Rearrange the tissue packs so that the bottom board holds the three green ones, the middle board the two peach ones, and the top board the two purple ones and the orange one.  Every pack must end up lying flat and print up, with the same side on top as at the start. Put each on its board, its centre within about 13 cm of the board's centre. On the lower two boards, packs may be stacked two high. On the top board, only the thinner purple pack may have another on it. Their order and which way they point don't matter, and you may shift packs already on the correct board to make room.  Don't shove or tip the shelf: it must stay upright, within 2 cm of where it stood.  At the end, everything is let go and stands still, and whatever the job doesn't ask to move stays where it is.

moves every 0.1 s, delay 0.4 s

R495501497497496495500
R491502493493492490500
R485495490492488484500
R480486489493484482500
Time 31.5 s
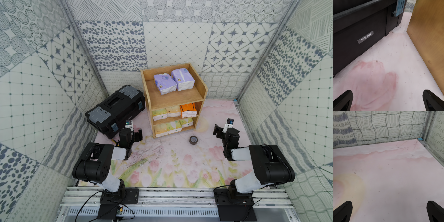C551 R595700374515535593598504482092 L443709371501548588600492503091

R477481489494482480500
R476482489494481479500
R475482490494481478500
R475480491495480477500
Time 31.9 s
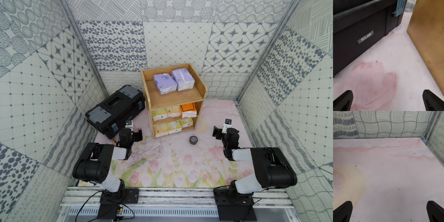C551 R593700372512539591599494489092 L443709371501548588600492503091

R476479492496480477500
R476478491496480477500
R476478490497480478500
R476477490498480478500
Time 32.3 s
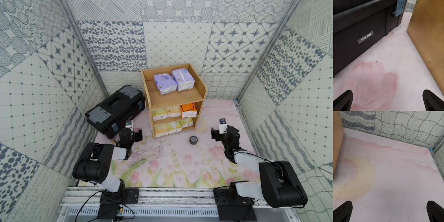C551 R586694368503542591596475508092 L443709371501548588600492503091

R476477490499479478500
R476477491499479478500
R475477492500479478500
R475477493501479479500
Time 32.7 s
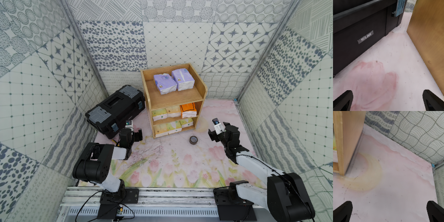C551 R579688365495544589585456527092 L443709371501548588600492503091

R475479494501479479500
R475480496502479479500
R474480497503479479500
R474481497503478479500
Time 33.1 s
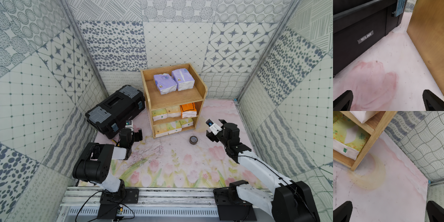C551 R572682363486547587567440543092 L443709371501548588600492503091

R474483498503478479500
R474484498503478480500
R474485498503478480500
R474485497504478480500
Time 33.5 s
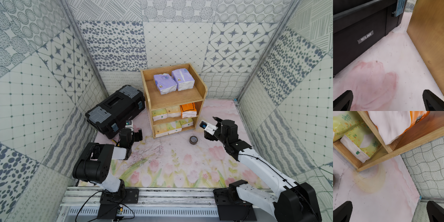C551 R564677362478550584543428554092 L443709371501548588600492503091

R474484497504478480500
R475485497504479482500
R481488497503484486500
R482488497504484487500
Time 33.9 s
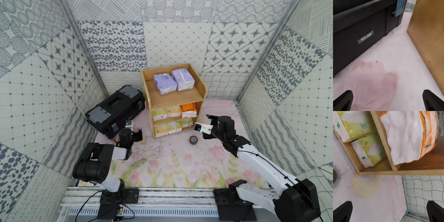C551 R557673362471553580516421558092 L443709371501548588600492503091

R480487497504483487500
R479484499505484489500
R480483500505485491500
R487488499503490494500
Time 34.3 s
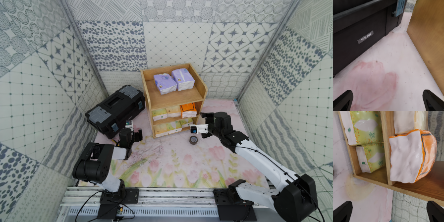C551 R550669362466555576492418556092 L443709371501548588600492503091

R492492498501494496500
R495494498501496498500
R496494498
R497493499
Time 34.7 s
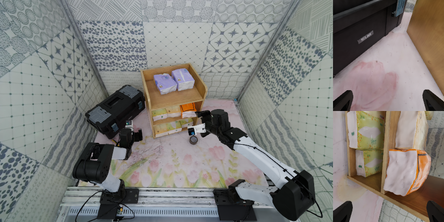C551 R545666363461556573476417551092 L443709371501548588600492503091

R497493499
R497494499
R497495500
R498498500
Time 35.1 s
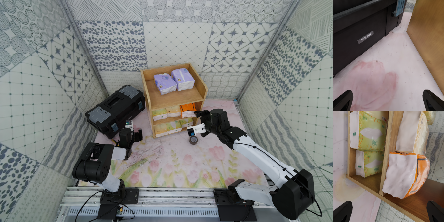C551 R544666362461557572472418550092 L443709371501548588600492503091

hold
hold
hold
R496499511
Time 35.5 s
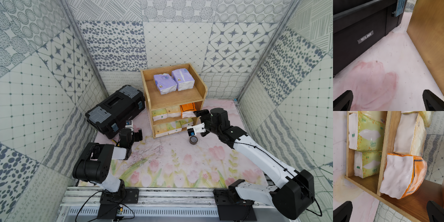C551 R544665362459557572471418549092 L443709371501548588600492503091

R492497521500499501500
R489497533
R490497538502499501500
R492502536
R494507532503500501500
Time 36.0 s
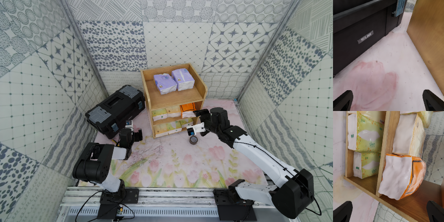C551 R543664364459557571471418549092 L443709371501548588600492503091

R495508526503500502500
R496507525504501502500
R499507518503501502500
R500509512503501501500
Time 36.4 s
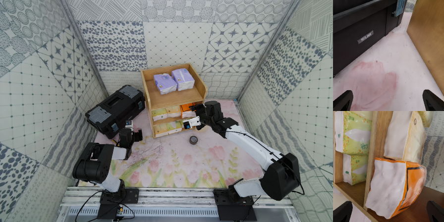C551 R538666374458559569470419550092 L443709371501548588600492503091

R502512507503501501500
R503519504
R504524500
R505524498
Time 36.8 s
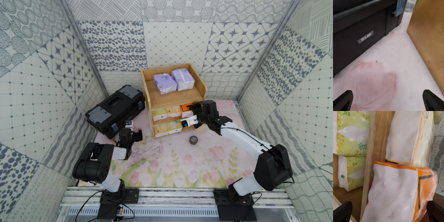C551 R537671379458559569469419550092 L443709371501548588600492503091

R508523490
R510521482497501499500
R512520476496501498500
R513520472496501498500
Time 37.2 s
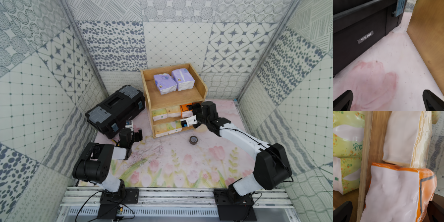C551 R536672380457554572471416546092 L443709371501548588600492503091

R513520473497501499500
R513521474498502500500
R508512485503502503500
R503503496509502506500
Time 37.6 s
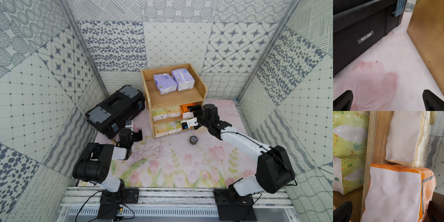C551 R537672378456551574473414543092 L443709371501548588600492503091

R500498505514502510500
R498494509519502513500
R497494511521502514500
R496494512522501515500
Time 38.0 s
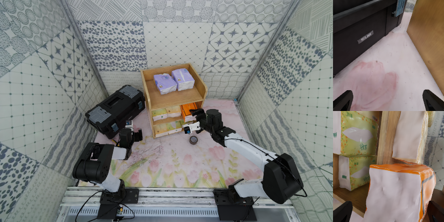C551 R539673373454546576475411539092 L443709371501548588600492503091

R498494509516501512470
R501493504511501508470
R503498500504501505484
R504498499503501504492
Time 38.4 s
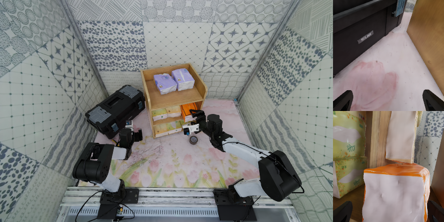C551 R538673375451529582483404524092 L443709371501548588600492503091

R504497499503502503493
R503497499503501503493
R503495498501501502490
R504493498
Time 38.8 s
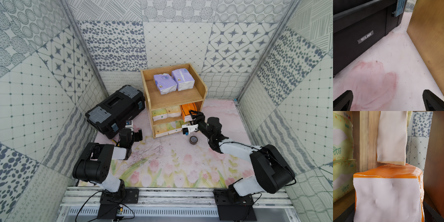C551 R537673377449519584489402515070 L443709371501548588600492503091

R502488497
R502484497501501501504
R502484497
R503484498
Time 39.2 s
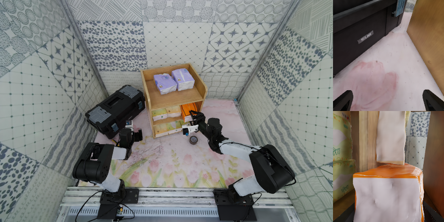C551 R537673376449517584490401514069 L443709371501548588600492503091

R503484500503501501490
R503484500503501501490
R502484500503501501504
R501484500503501501500
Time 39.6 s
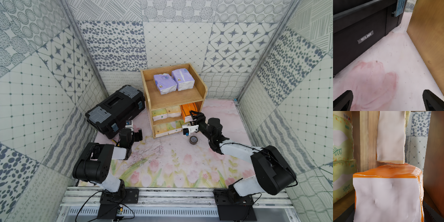C551 R537673376449518584490402515069 L443709371501548588600492503091

R501485501503501501500
R501487502503501501490
R501490502
R500493502502501501504
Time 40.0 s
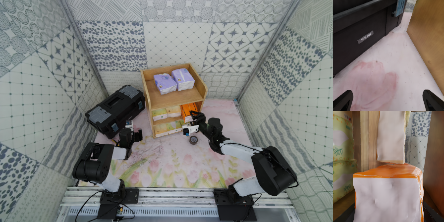C551 R538672375449518584490402516069 L443709371501548588600492503091

R500496501
R500498501
hold
hold
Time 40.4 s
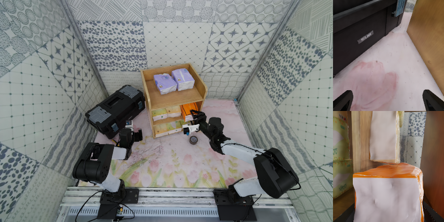C551 R538670375449516584491401514069 L443709371501548588600492503091

hold
hold
R505501487499500500500
R510504473497501499500
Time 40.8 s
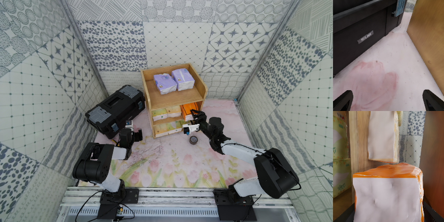C551 R538669375450516585491401514069 L443709371501548588600492503091

R511506472497501498500
R511515465495500497500
R512524463492500496500
R514531456490500494500
R511527465491500495500
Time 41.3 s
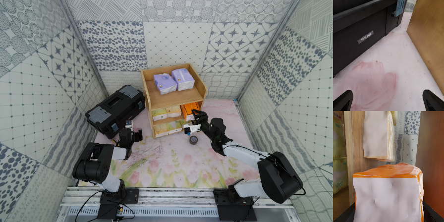C551 R540666372450513586493401511069 L443709371501548588600492503091

R511523466492501495500
R512524464491501495500
R514527456490501494500
R511526469491501494500
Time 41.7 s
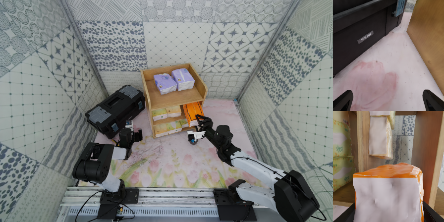C551 R543664361450513586493401511069 L443709371501548588600492503091

R505513469493500495500
R499502466493498495500
R487485466493494495500
R480461472496493497500
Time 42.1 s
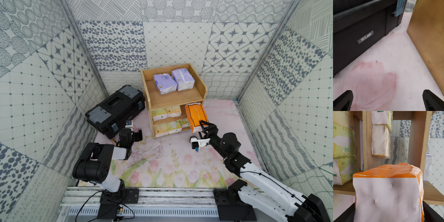C551 R546661349450512586494401510069 L443709371501548588600492503091

R473452485496493497500
R467461491494493494500
R463469497493493493500
R461469498494492493500
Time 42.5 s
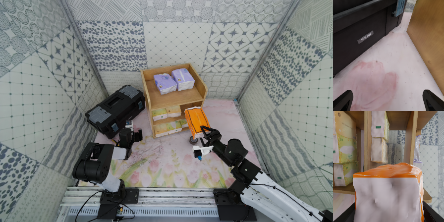C551 R544653337445511583493401509069 L443709371501548588600492503091

R463471511496493494500
R464474523496495494500
R469483530497497495500
R472491533497497495500
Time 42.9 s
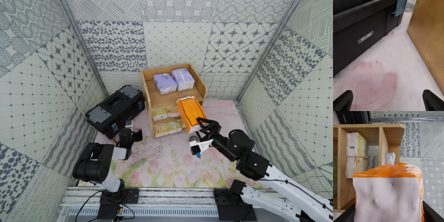C551 R532631333436509577495400507069 L443709371501548588600492503091

R475497532497497495500
R480501523498497495500
R480503525498497496500
R481506529498497496500
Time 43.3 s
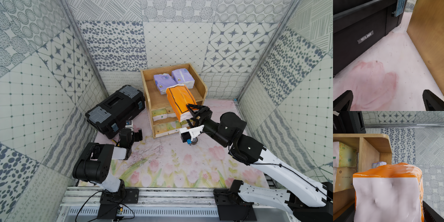C551 R521617341434510575494401508069 L443709371501548588600492503091

R479505539499497496500
R483509528499497496500
R483511528499497496500
R483510530499496497500
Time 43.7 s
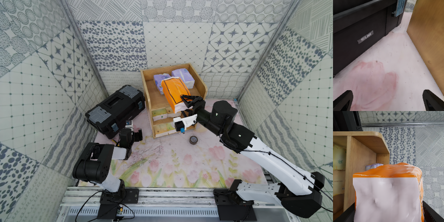C551 R516614350434511574493401509069 L443709371501548588600492503091

R481507540500497498500
R484511533499498497500
R483513532499497497500
R483511533500497498500
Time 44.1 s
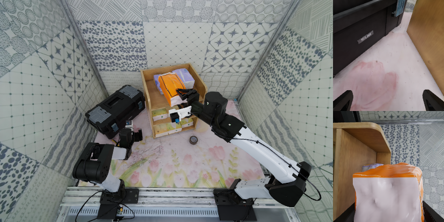C551 R512614360434514574491401511069 L443709371501548588600492503091

R482508541500497498500
R486511533500498498500
R484514534500498498500
R484514534500497498500
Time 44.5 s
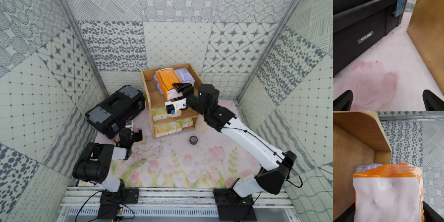C551 R508615371435515574491401511069 L443709371501548588600492503091

R483510536501498498500
R487516533
R489524527500498497500
R491527517499497497500
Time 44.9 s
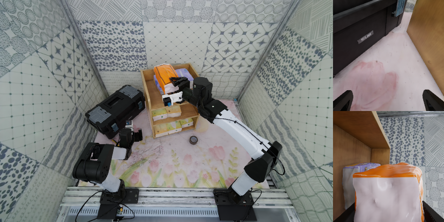C551 R505616382435514575492401511069 L443709371501548588600492503091

R493526512499497497500
R494520507499498498523
R494519505499498498523
R494522505498498497515
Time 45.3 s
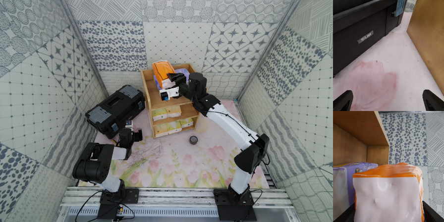C551 R502618392436514575492401511069 L443709371501548588600492503091

R494526505497498496500
R494528504496498495500
R494529504496498495500
R496526502496498495500
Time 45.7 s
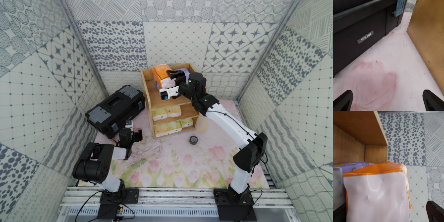C551 R502617393435511575493401508091 L443709371501548588600492503091

R498519500496499497500
R501511494497500498500
R503506489
R504502488
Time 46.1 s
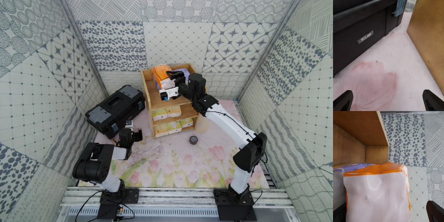C551 R502619393434511575492401508091 L443709371501548588600492503091

R507494485
R508487484
R507488483
R505490483
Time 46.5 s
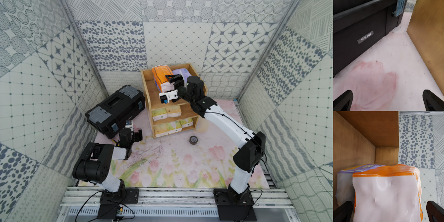C551 R501625393434516574489401512091 L443709371501548588600492503091

R504494484
R505496485
R505495488
R505494491
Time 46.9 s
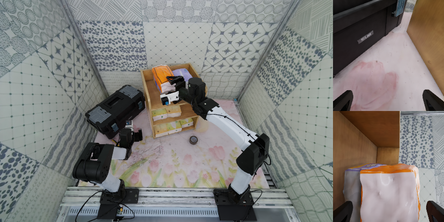C551 R503624390434515574489401511091 L443709371501548588600492503091

R504493493
R504494494
R504494494
R503494493
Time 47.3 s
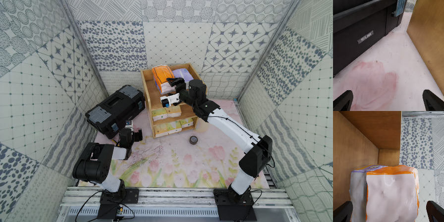C551 R503625387434516573489401511091 L443709371501548588600492503091

R503495494
R502498496
R502503499
R500507500
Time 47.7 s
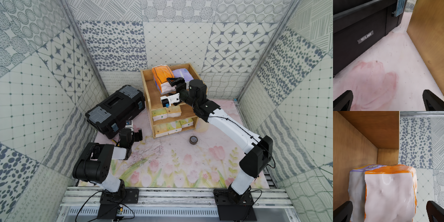C551 R503624387434515574490401511091 L443709371501548588600492503091

R500507501
R500505501
R499503501
hold
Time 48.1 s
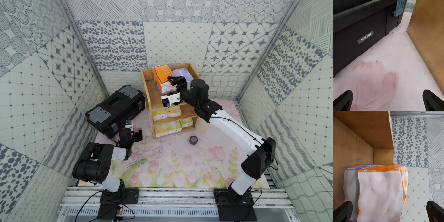C551 R504621386434513574491401509091 L443709371501548588600492503091

hold
hold
R503500488
R507498475500502499500
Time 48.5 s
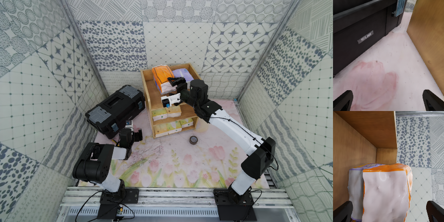C551 R504623385435515574490401511091 L443709371501548588600492503091

R510493462
R512481455503503502500
R514477457504503504500
R512489460504506504500
R508501463503507503500
R504506472503507503500
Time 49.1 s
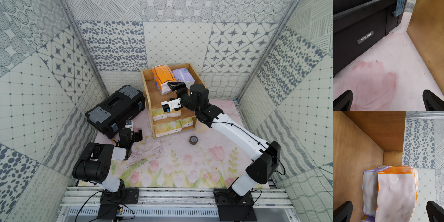C551 R505625378435518574488402513091 L443709371501548588600492503091

R501511479503508504500
R499514482504509505500
R496517481504508505500
R496520486504508506500
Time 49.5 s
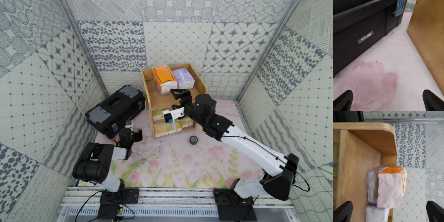C551 R507623362436516576489401511091 L443709371501548588600492503091

R498520492504509507500
R499519497505509507500
R498520499504508507500
R497523502504507506500
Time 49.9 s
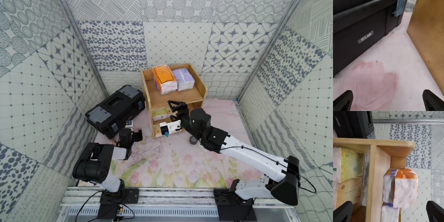C551 R504634353440517578488401512091 L443709371501548588600492503091

R495526504503506505500
R494526504502505503500
R495520503502504503500
R496513503502503503500
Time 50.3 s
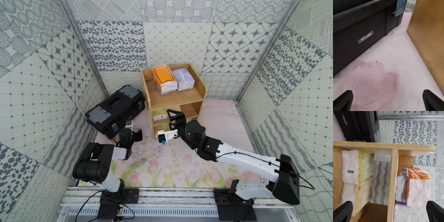C551 R503644350445515582490401512091 L443709371501548588600492503091

R496510502502502503500
R496509502501502502500
R496510501
R496510501
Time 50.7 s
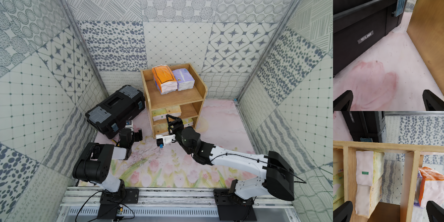C551 R502654350448516584490401512091 L443709371501548588600492503091

R496510501
R496510501
R497510501501501500500
R497507501
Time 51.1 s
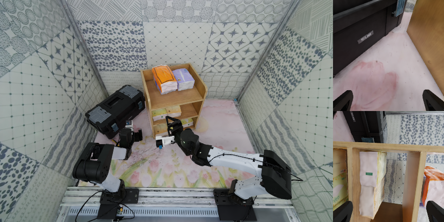C551 R502657350449515585490401512091 L443709371501548588600492503091

R497505502
R497503502
R498502502
R498502501
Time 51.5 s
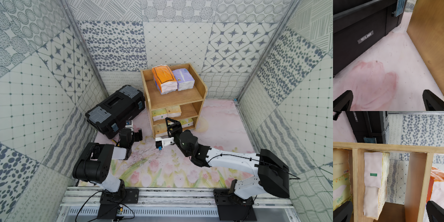C551 R501660350449516585490401512091 L443709371501548588600492503091

R498502501
R498503501
R499502501
hold
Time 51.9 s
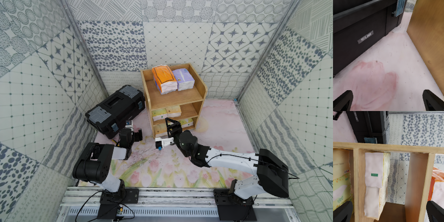C551 R501660350450516585490401512091 L443709371501548588600492503091

hold
hold
hold
hold
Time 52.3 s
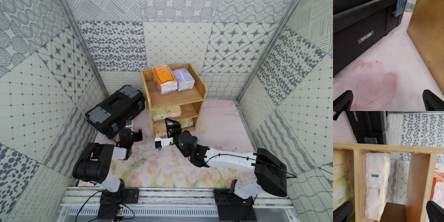C551 R501661351450515585491401512091 L443709371501548588600492503091

R496509503500499502500
R492517506501499503500
R488530511
R487535514500498500500
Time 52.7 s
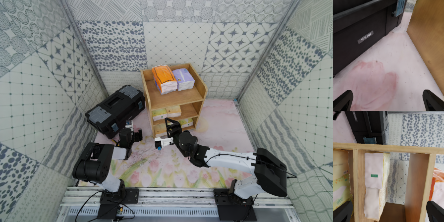C551 R501661351450515585491401511091 L443709371501548588600492503091

R489524511
R491512520500499502500
R490505527501499503500
R488500537
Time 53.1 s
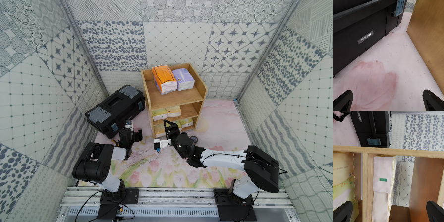C551 R498669352450515585490401512091 L443709371501548588600492503091

R485494542501498503500
R483488543502498503500
R482487543502497503500
R484491538501498502500
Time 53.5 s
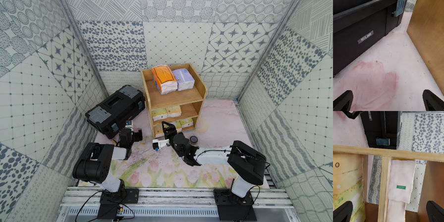C551 R496678358451518585487402514091 L443709371501548588600492503091

R487496532500498501500
R491506519
R494513510498497499500
R496519504498497499500
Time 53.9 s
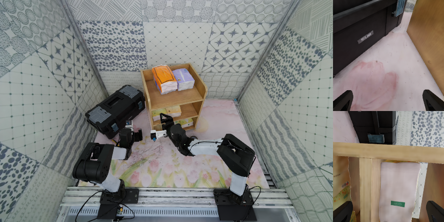C551 R493676372451514586491401511091 L443709371501548588600492503091

R497519502
R499516500
R500520497
R503518489498499498500
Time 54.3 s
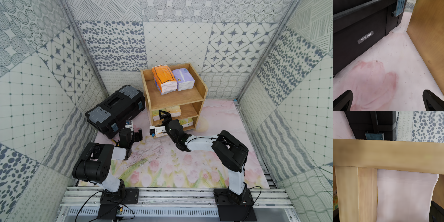C551 R491678378451515586491401512091 L443709371501548588600492503091

R505518482497499497500
R508517477496499496500
R508516471495499495500
R508516470495499495500
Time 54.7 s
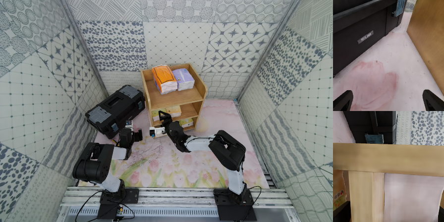C551 R491679378450511586494401509091 L443709371501548588600492503091

R508516470495500495500
R509515472495500495500
R509515472495500495500
R507507483495500494495
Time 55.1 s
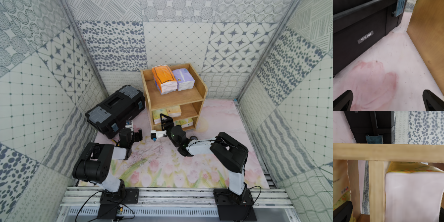C551 R493680372450509586495400508091 L443709371501548588600492503091

R504498493495500494495
R501490502496500496491
R500483506498500498491
R499485506498500499491
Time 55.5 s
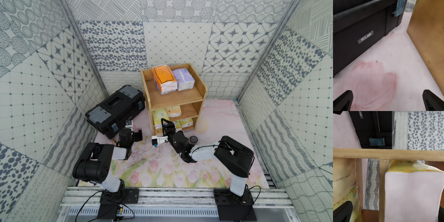C551 R494680363449509586495400508091 L443709371501548588600492503091

R499488504499500499491
R499490502499499500491
R499491502499499500491
R499492501499499499491
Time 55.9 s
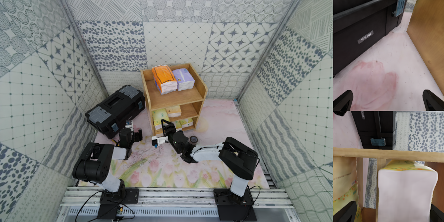C551 R495678362450512585492401509079 L443709371501548588600492503091

R500493502499500499491
R500495502499500499491
R500497501499500500491
R501499501499500500491
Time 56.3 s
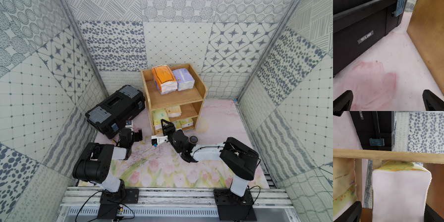C551 R494676362450512585492401509067 L443709371501548588600492503091

R501500501499500500491
R501502501499500500491
R500501500500500500491
R500500500500500501491
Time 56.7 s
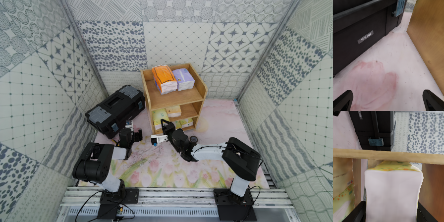C551 R494675363450513585492401510053 L443709371501548588600492503091

R500500500500500501491
R500500500500500501495
R500500500500500501495
R501497499500500500495
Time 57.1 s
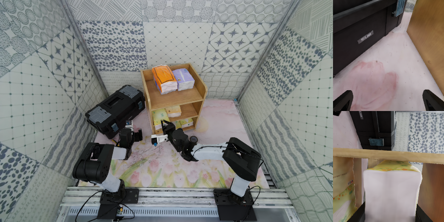C551 R494675363449514585491401511047 L443709371501548588600492503091

R501495498500500500506
R501490497
R501486497
R500487497
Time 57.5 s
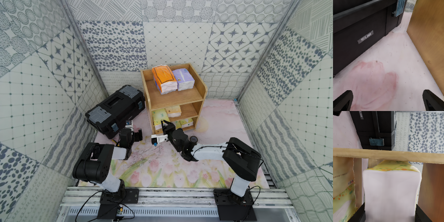C551 R494675363450514585491401511046 L443709371501548588600492503091

R499488498
R498488498502500502500
R497489498502500503500
R497489498502500503500
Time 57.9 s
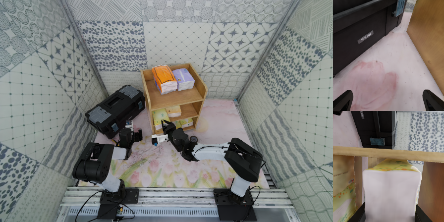C551 R495675362450516585490401512046 L443709371501548588600492503091

R498489499502500503500
R499489500502500503500
R499489501502500502500
R499489500502500502500
R499490500502500502500
R500494500
R500497500
hold
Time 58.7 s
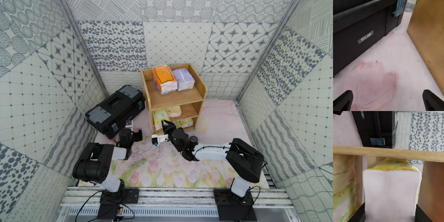C551 R495674362450516585490401512046 L443709371501548588600492503091

hold
R507498488501501501500
R513498475501503501500
R517497461501502501500
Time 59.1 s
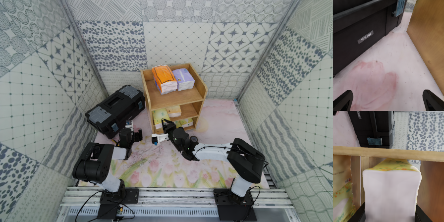C551 R495672362450515585491401511046 L443709371501548588600492503091

R518498456501501501500
R519499458500500502500
R521508461500500502500
R523515462500499503500
R519519470
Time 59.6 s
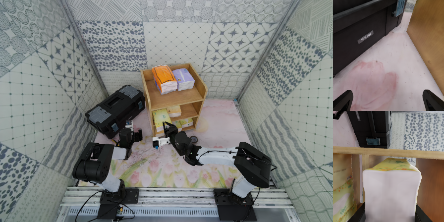C551 R497669354450512586492401509046 L443709371501548588600492503091

R519528482500500502500
R520534491500500502500
R520536495
R517542499499499499500
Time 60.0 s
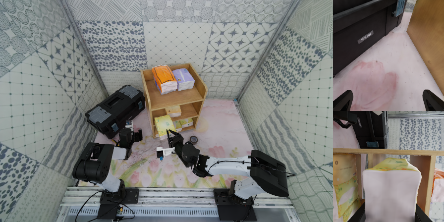C551 R503668340447509584495400507046 L443709371501548588600492503091

R515545503498498498500
R515547506498498497500
R513544510497497496500
R510537514497496496500
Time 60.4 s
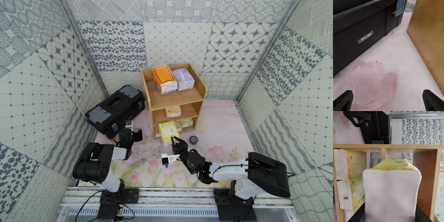C551 R509676336447508584496400507046 L443709371501548588600492503091

R508525523498495498500
R507519530499495498500
R505516534499495498500
R502512536499495498500
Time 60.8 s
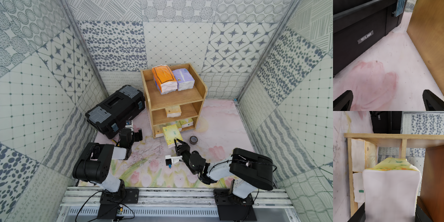C551 R514688340448511585493401509046 L443709371501548588600492503091

R500511531499494498500
R501513529499495498500
R501517526498495497500
R501517523498496497500
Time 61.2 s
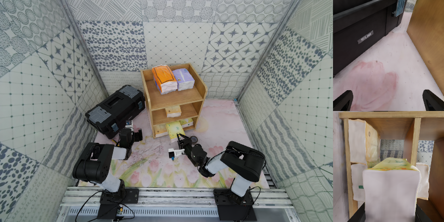C551 R518692352450512586493401510046 L443709371501548588600492503091

R500516517498496497500
R499519513497496497500
R498521511497497497500
R499522509497498497500
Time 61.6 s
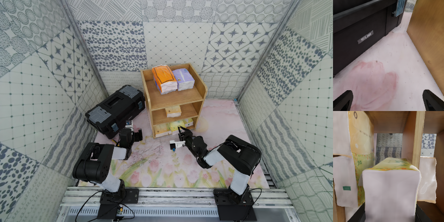C551 R520691364450510586495400508046 L443709371501548588600492503091

R499523507497498497500
R500521504497498497500
R500521503497498497500
R500521501497498497500
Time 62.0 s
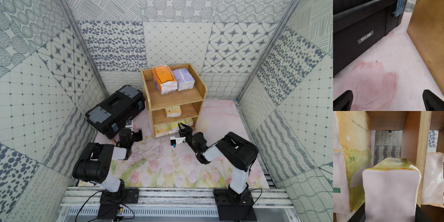C551 R521692370449509586495400507046 L443709371501548588600492503091

R500524500497498497500
R500523499497498497500
R500520499497498498540
R500516498498498498540
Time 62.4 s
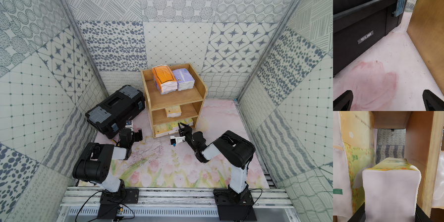C551 R521694372450510586494400508046 L443709371501548588600492503091

R500515498497498498529
R501518498496498497507
R501518498496498497500
R501516498497499497500
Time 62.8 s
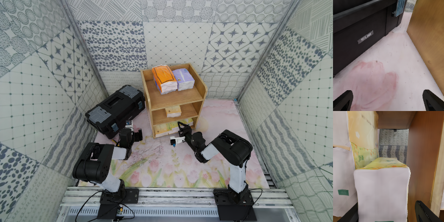C551 R521696372449510586494401508074 L443709371501548588600492503091

R501515497497499497500
R500511497498499498500
R501506498
R501504498
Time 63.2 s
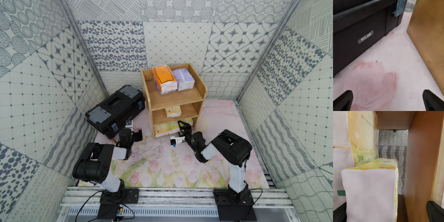C551 R521696372449510585494401509091 L443709371501548588600492503091

R502504498
R502504499
R501503499
hold
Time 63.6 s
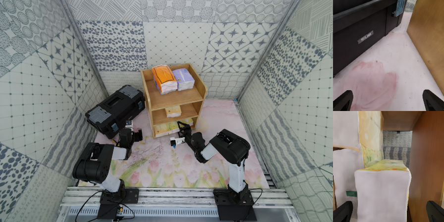C551 R520699372448512584493401510091 L443709371501548588600492503091

hold
hold
R503501496499501499500
R505501493498501499500
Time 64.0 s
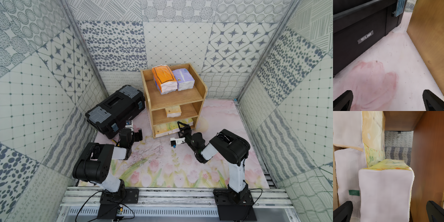C551 R521699371448513584492401510091 L443709371501548588600492503091

R509501484496502498500
R510498478495502497500
R511498470492503495500
R510502465489503493500
R501504464485503491500
R494506465481503489500
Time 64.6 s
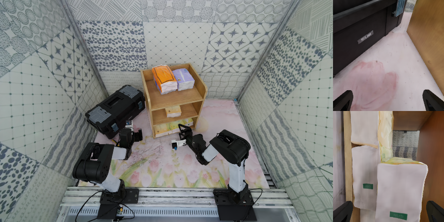C551 R523703368449518584489402514091 L443709371501548588600492503091

R485507472479503488495
R481509479477504486495
R480512488476505485491
R481515489475505483493
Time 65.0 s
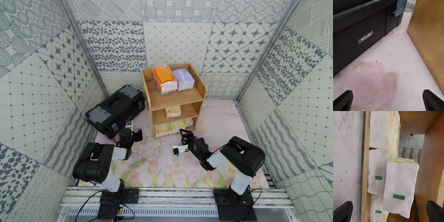C551 R524702357450528582483404523091 L443709371501548588600492503091

R485514490477505484491
R488514490479504486492
R492517490482503487495
R498516490486503489500
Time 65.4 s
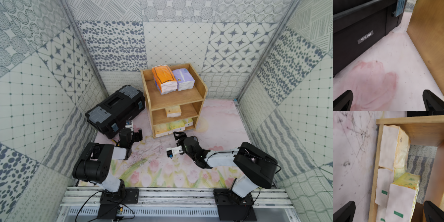C551 R514700352453547574474412539082 L443709371501548588600492503091

R497509492489502492495
R496503494492502494495
R493498497494502496500
R492497497495501497500
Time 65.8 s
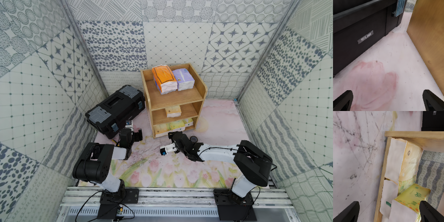C551 R508702351459563566466422554074 L443709371501548588600492503091

R492497497496501497500
R492497497496501498500
R493497497496501498500
R496497497497501499500
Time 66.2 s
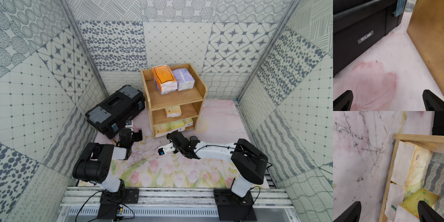C551 R506703350463569562463428559069 L443709371501548588600492503091

R498497497
R499497497
R499497497
R498497497
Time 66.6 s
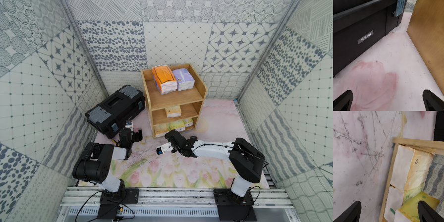C551 R504703351464571560463430561069 L443709371501548588600492503091

R498496498
R498496498
hold
hold
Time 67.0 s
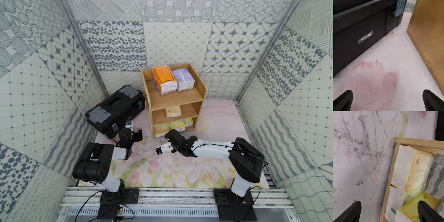C551 R504703350465572560463431562069 L443709371501548588600492503091

hold
R500498501
R500498501
R499498501
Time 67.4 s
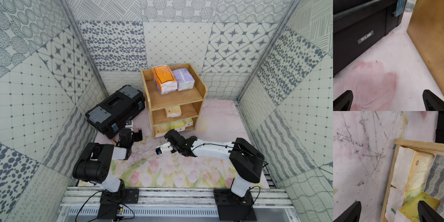C551 R503703350466573559462432563069 L443709371501548588600492503091

R499498501
R500498501
R500498501
hold
R494500511501499500500
R488501520
R482503532
R482509538
R490511527
R493516522499498498500
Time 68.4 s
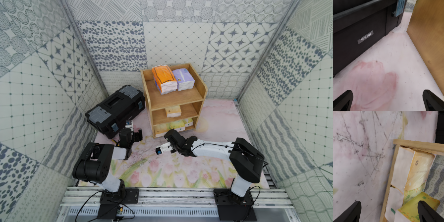C551 R502702350465572559463431562069 L443709371501548588600492503091

R494520520499498498500
R493522523
R494521525
R497521516
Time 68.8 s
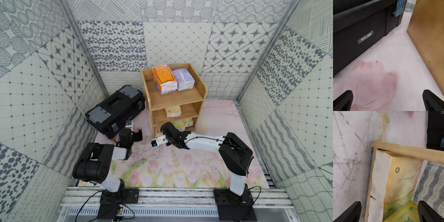C551 R497702361465571561464429561069 L443709371501548588600492503091

R498519509500499500500
R499521502
R500524500
R502527497
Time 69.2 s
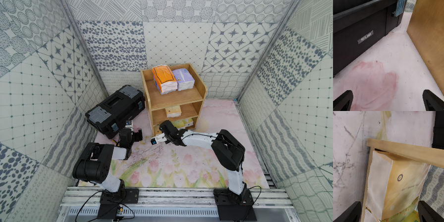C551 R495707367466572560463431562069 L443709371501548588600492503091

R504529494498498498500
R507525487498498498500
R508519483
R509514479500499499500
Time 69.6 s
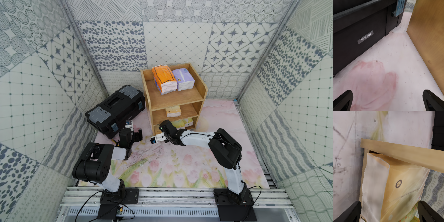C551 R494709369465571561464429561069 L443709371501548588600492503091

R510510475
R511510472500499499500
R512510473501500499500
R509504484507500503500
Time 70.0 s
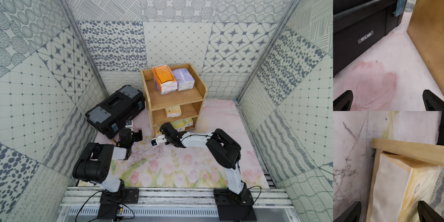C551 R495713368464570562464429560069 L443709371501548588600492503091

R506498494512501506500
R503495502516501509500
R500493507519500510500
R498492510523500512500
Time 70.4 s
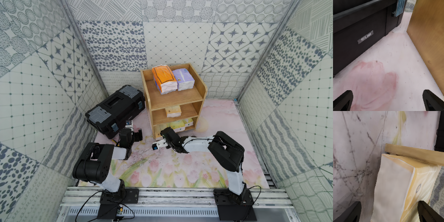C551 R496714361462567564465425557069 L443709371501548588600492503091

R495492513525500514500
R496496510524500513495
R497495508523501513495
R498491506518501510494
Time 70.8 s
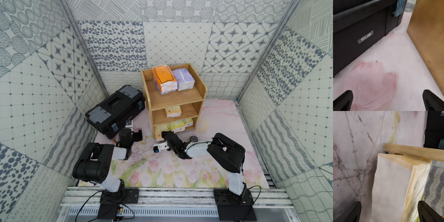C551 R497713361457555572471416547069 L443709371501548588600492503091

R500492503513501507500
R502492501508501504491
R503495500505501503491
R504502498502500501491
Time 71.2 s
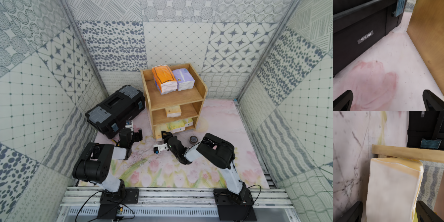C551 R495715364452535580481406529064 L443709371501548588600492503091

R505504498502500500491
R505506497501500499491
R504506498501500499491
R503505499500501499491
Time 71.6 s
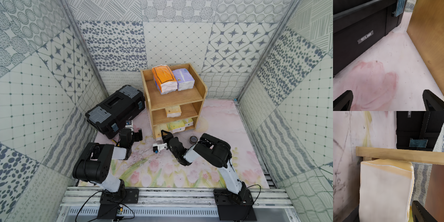C551 R494711365450526583486403522053 L443709371501548588600492503091

R502504499500501499491
R502503499499501499491
R502503499499500499491
R502503500499500499495
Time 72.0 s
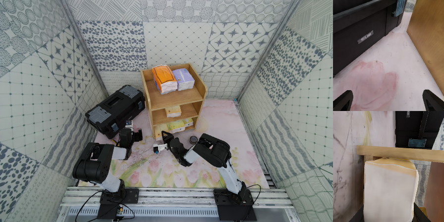C551 R495712365450524583487403520043 L443709371501548588600492503091

R501502500499500499495
R501500499499500499495
R502497498499500498506
R502493497
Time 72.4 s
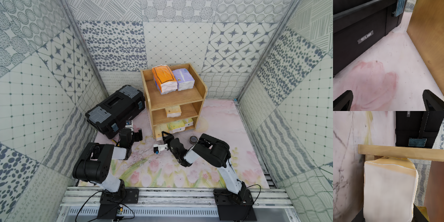C551 R495712365450524583487403520040 L443709371501548588600492503091

R502489496499500499500
R502489497
R501490498
R500491500
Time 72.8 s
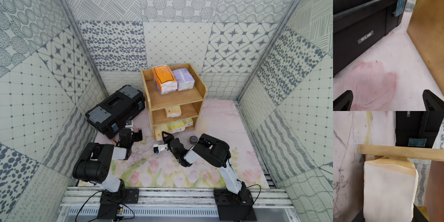C551 R495712365450524583487403520040 L443709371501548588600492503091

R500491500
R500491500
R500492500
R499492500
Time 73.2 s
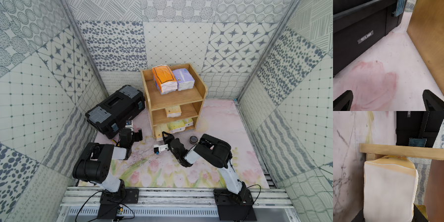C551 R495711364451525583486403521040 L443709371501548588600492503091

R499493501
R499494501
R499494501
R498494501
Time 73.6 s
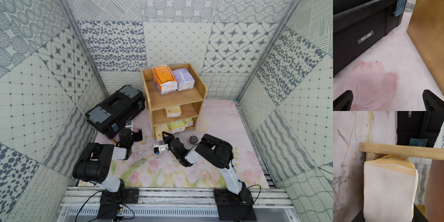C551 R496711364451527583484404522040 L443709371501548588600492503091

R498495501
R498495501
R498495501
R498495501
R499495501
R498495501
R499495501
R499496501
R499497500
R499498500
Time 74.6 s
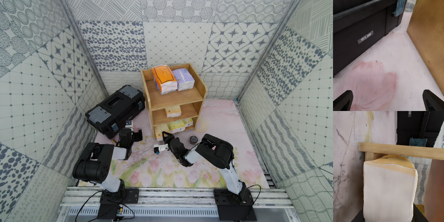C551 R496710364451527583484404522040 L443709371501548588600492503091

hold
hold
hold
R506495488501502500500
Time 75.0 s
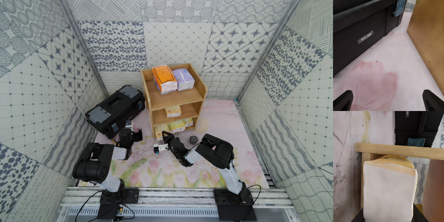C551 R496710364451526583485403521040 L443709371501548588600492503091

R512490475501503501500
R516490463501503500500
R517492460
R518495461500503499500
R515500475499503498500
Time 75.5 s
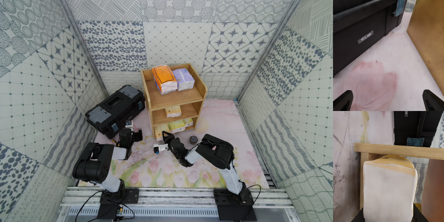C551 R496709362451525584486403521040 L443709371501548588600492503091

R515499476499503497500
R516497473499502495500
R519499468498501493500
R516486469498500493500
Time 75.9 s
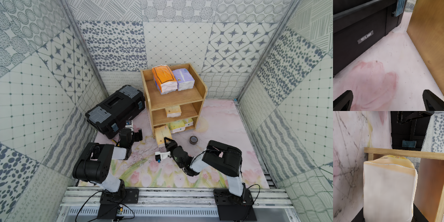C551 R499704348451524584486403519040 L443709371501548588600492503091

R517474474499501493500
R523464485499503492500
R529464492498503491500
R537471502496505489500
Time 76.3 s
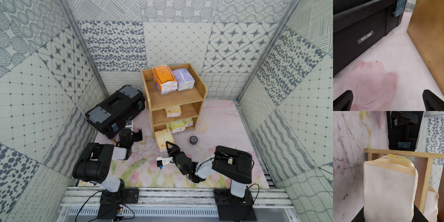C551 R502698339450522584487402518040 L443709371501548588600492503091

R539476507495505487500
R537474512496505488500
R533468514497505491500
R521473516497502493500
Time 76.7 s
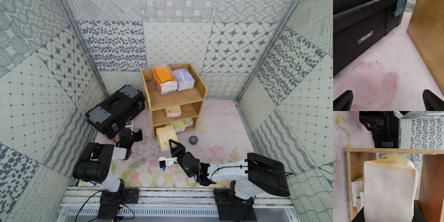C551 R507677333449516584493401515040 L443709371501548588600492503091

R511481518497500493500
R498497526497498491500
R488507531497496490500
R482512538497496491500
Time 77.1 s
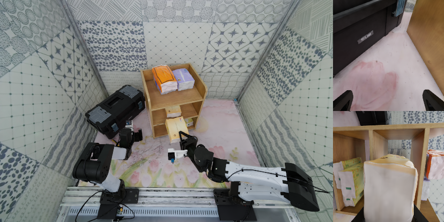C551 R519660336455515588496401515040 L443709371501548588600492503091

R480514541497496492500
R482509535498496494500
R482504536499496497500
R481501539500496498500
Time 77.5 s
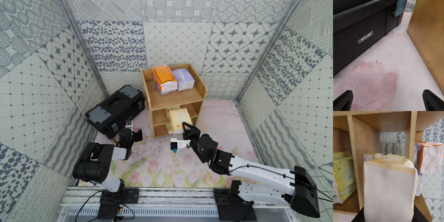C551 R522654345458516589496401515040 L443709371501548588600492503091

R482502539500496498500
R483506538500497498500
R484507534500497498500
R485507532501497498500
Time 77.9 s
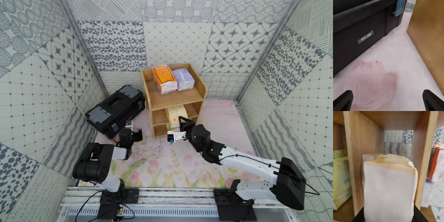C551 R518656357459520589491402518040 L443709371501548588600492503091

R488507526501497498500
R490510521500498498500
R490512518
R491513517
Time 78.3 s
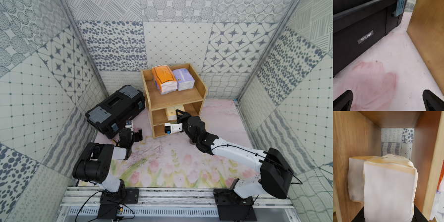C551 R515657368459520589492402518040 L443709371501548588600492503091

R493513516
R494512514
R494512511
R494513509
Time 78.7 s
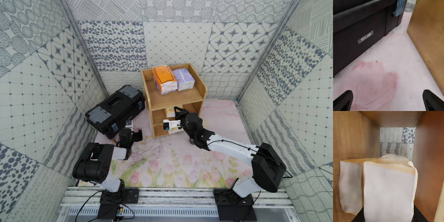C551 R513658374458520589492402518040 L443709371501548588600492503091

R495516508499498497500
R496517508499499496500
R497517507498499496540
R497516507498499496540
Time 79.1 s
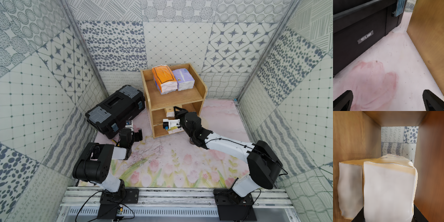C551 R513660376458520589492402518040 L443709371501548588600492503091

R497516506498499496524
R497515506498499496500
R497514506498499497500
R498513505498499497500
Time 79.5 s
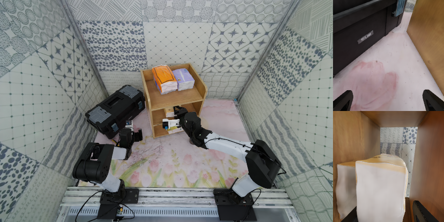C551 R512660376458519589492402517067 L443709371501548588600492503091

R498510503498499497500
R498506501
R499503500
R500503500
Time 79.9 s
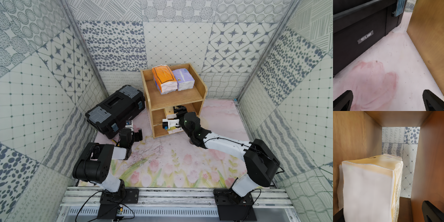C551 R512662377458520589491402518080 L443709371501548588600492503091

R500505499
R501504500
R501504500
R500504500
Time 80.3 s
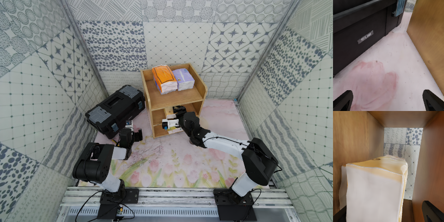C551 R511662378458520588490402518080 L443709371501548588600492503091

R500502500
hold
hold
hold
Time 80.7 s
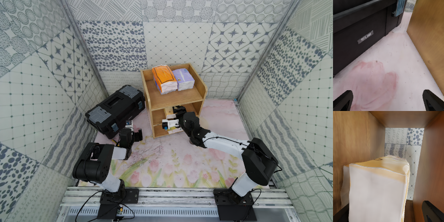C551 R511663378458521588489402518080 L443709371501548588600492503091

hold
R502499497
R504498494
R508497488
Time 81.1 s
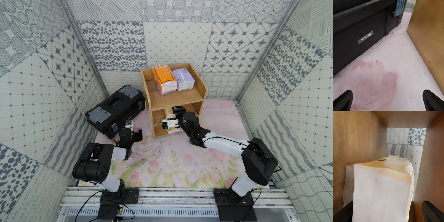C551 R512664378458522588489403519080 L443709371501548588600492503091

R511496481
R518494471499501500500
R522492466
R522491463
R521494465
R519497470
R516501476
R514502480
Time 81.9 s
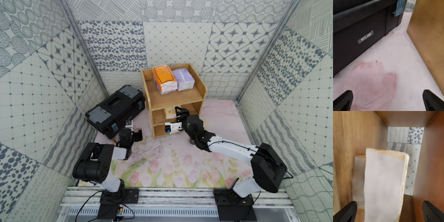C551 R516662371458522588488403519080 L443709371501548588600492503091

R512503483
R511502484
R510501485500501500500
R509502486
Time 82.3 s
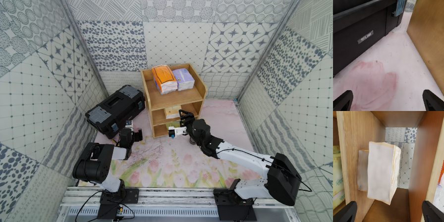C551 R520658363457521588489402518080 L443709371501548588600492503091

R509503487
R509502487
R508502489
R507503491
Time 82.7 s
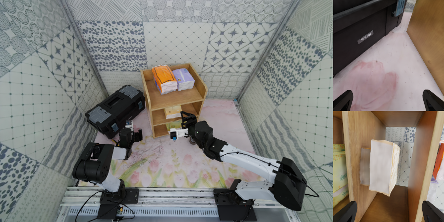C551 R522657359458522588489402518080 L443709371501548588600492503091

R505504494
R505506494
R505505494
R504505494
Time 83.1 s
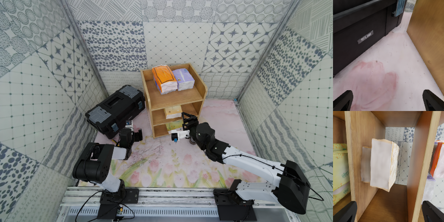C551 R523657357458521588489402518080 L443709371501548588600492503091

R504503495
R502501498
hold
hold
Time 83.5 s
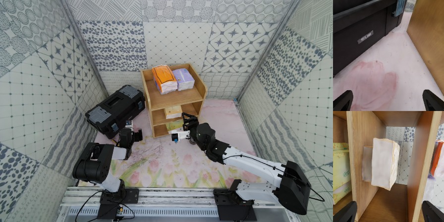C551 R524657357458522588488402518080 L443709371501548588600492503091

hold
hold
hold
hold
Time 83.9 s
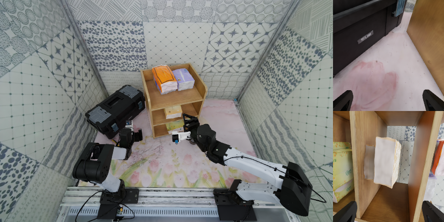C551 R525658356459522588488402519080 L443709371501548588600492503091

hold
hold
hold
hold
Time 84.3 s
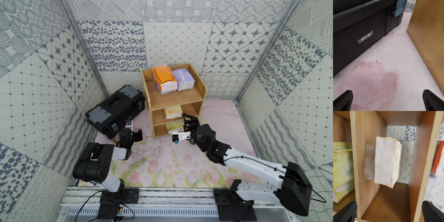C551 R525658356459522588488402519080 L443709371501548588600492503091

hold
hold
hold
hold
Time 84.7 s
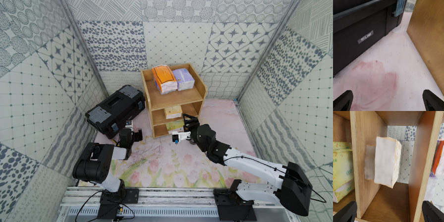C551 R525658356459522588488402519080 L443709371501548588600492503091

hold
hold
hold
hold
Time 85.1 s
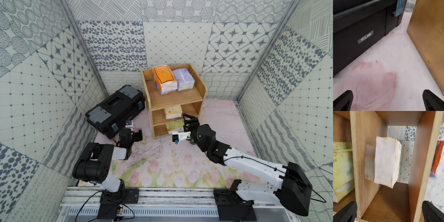C551 R525658356459522588488402519080 L443709371501548588600492503091

done
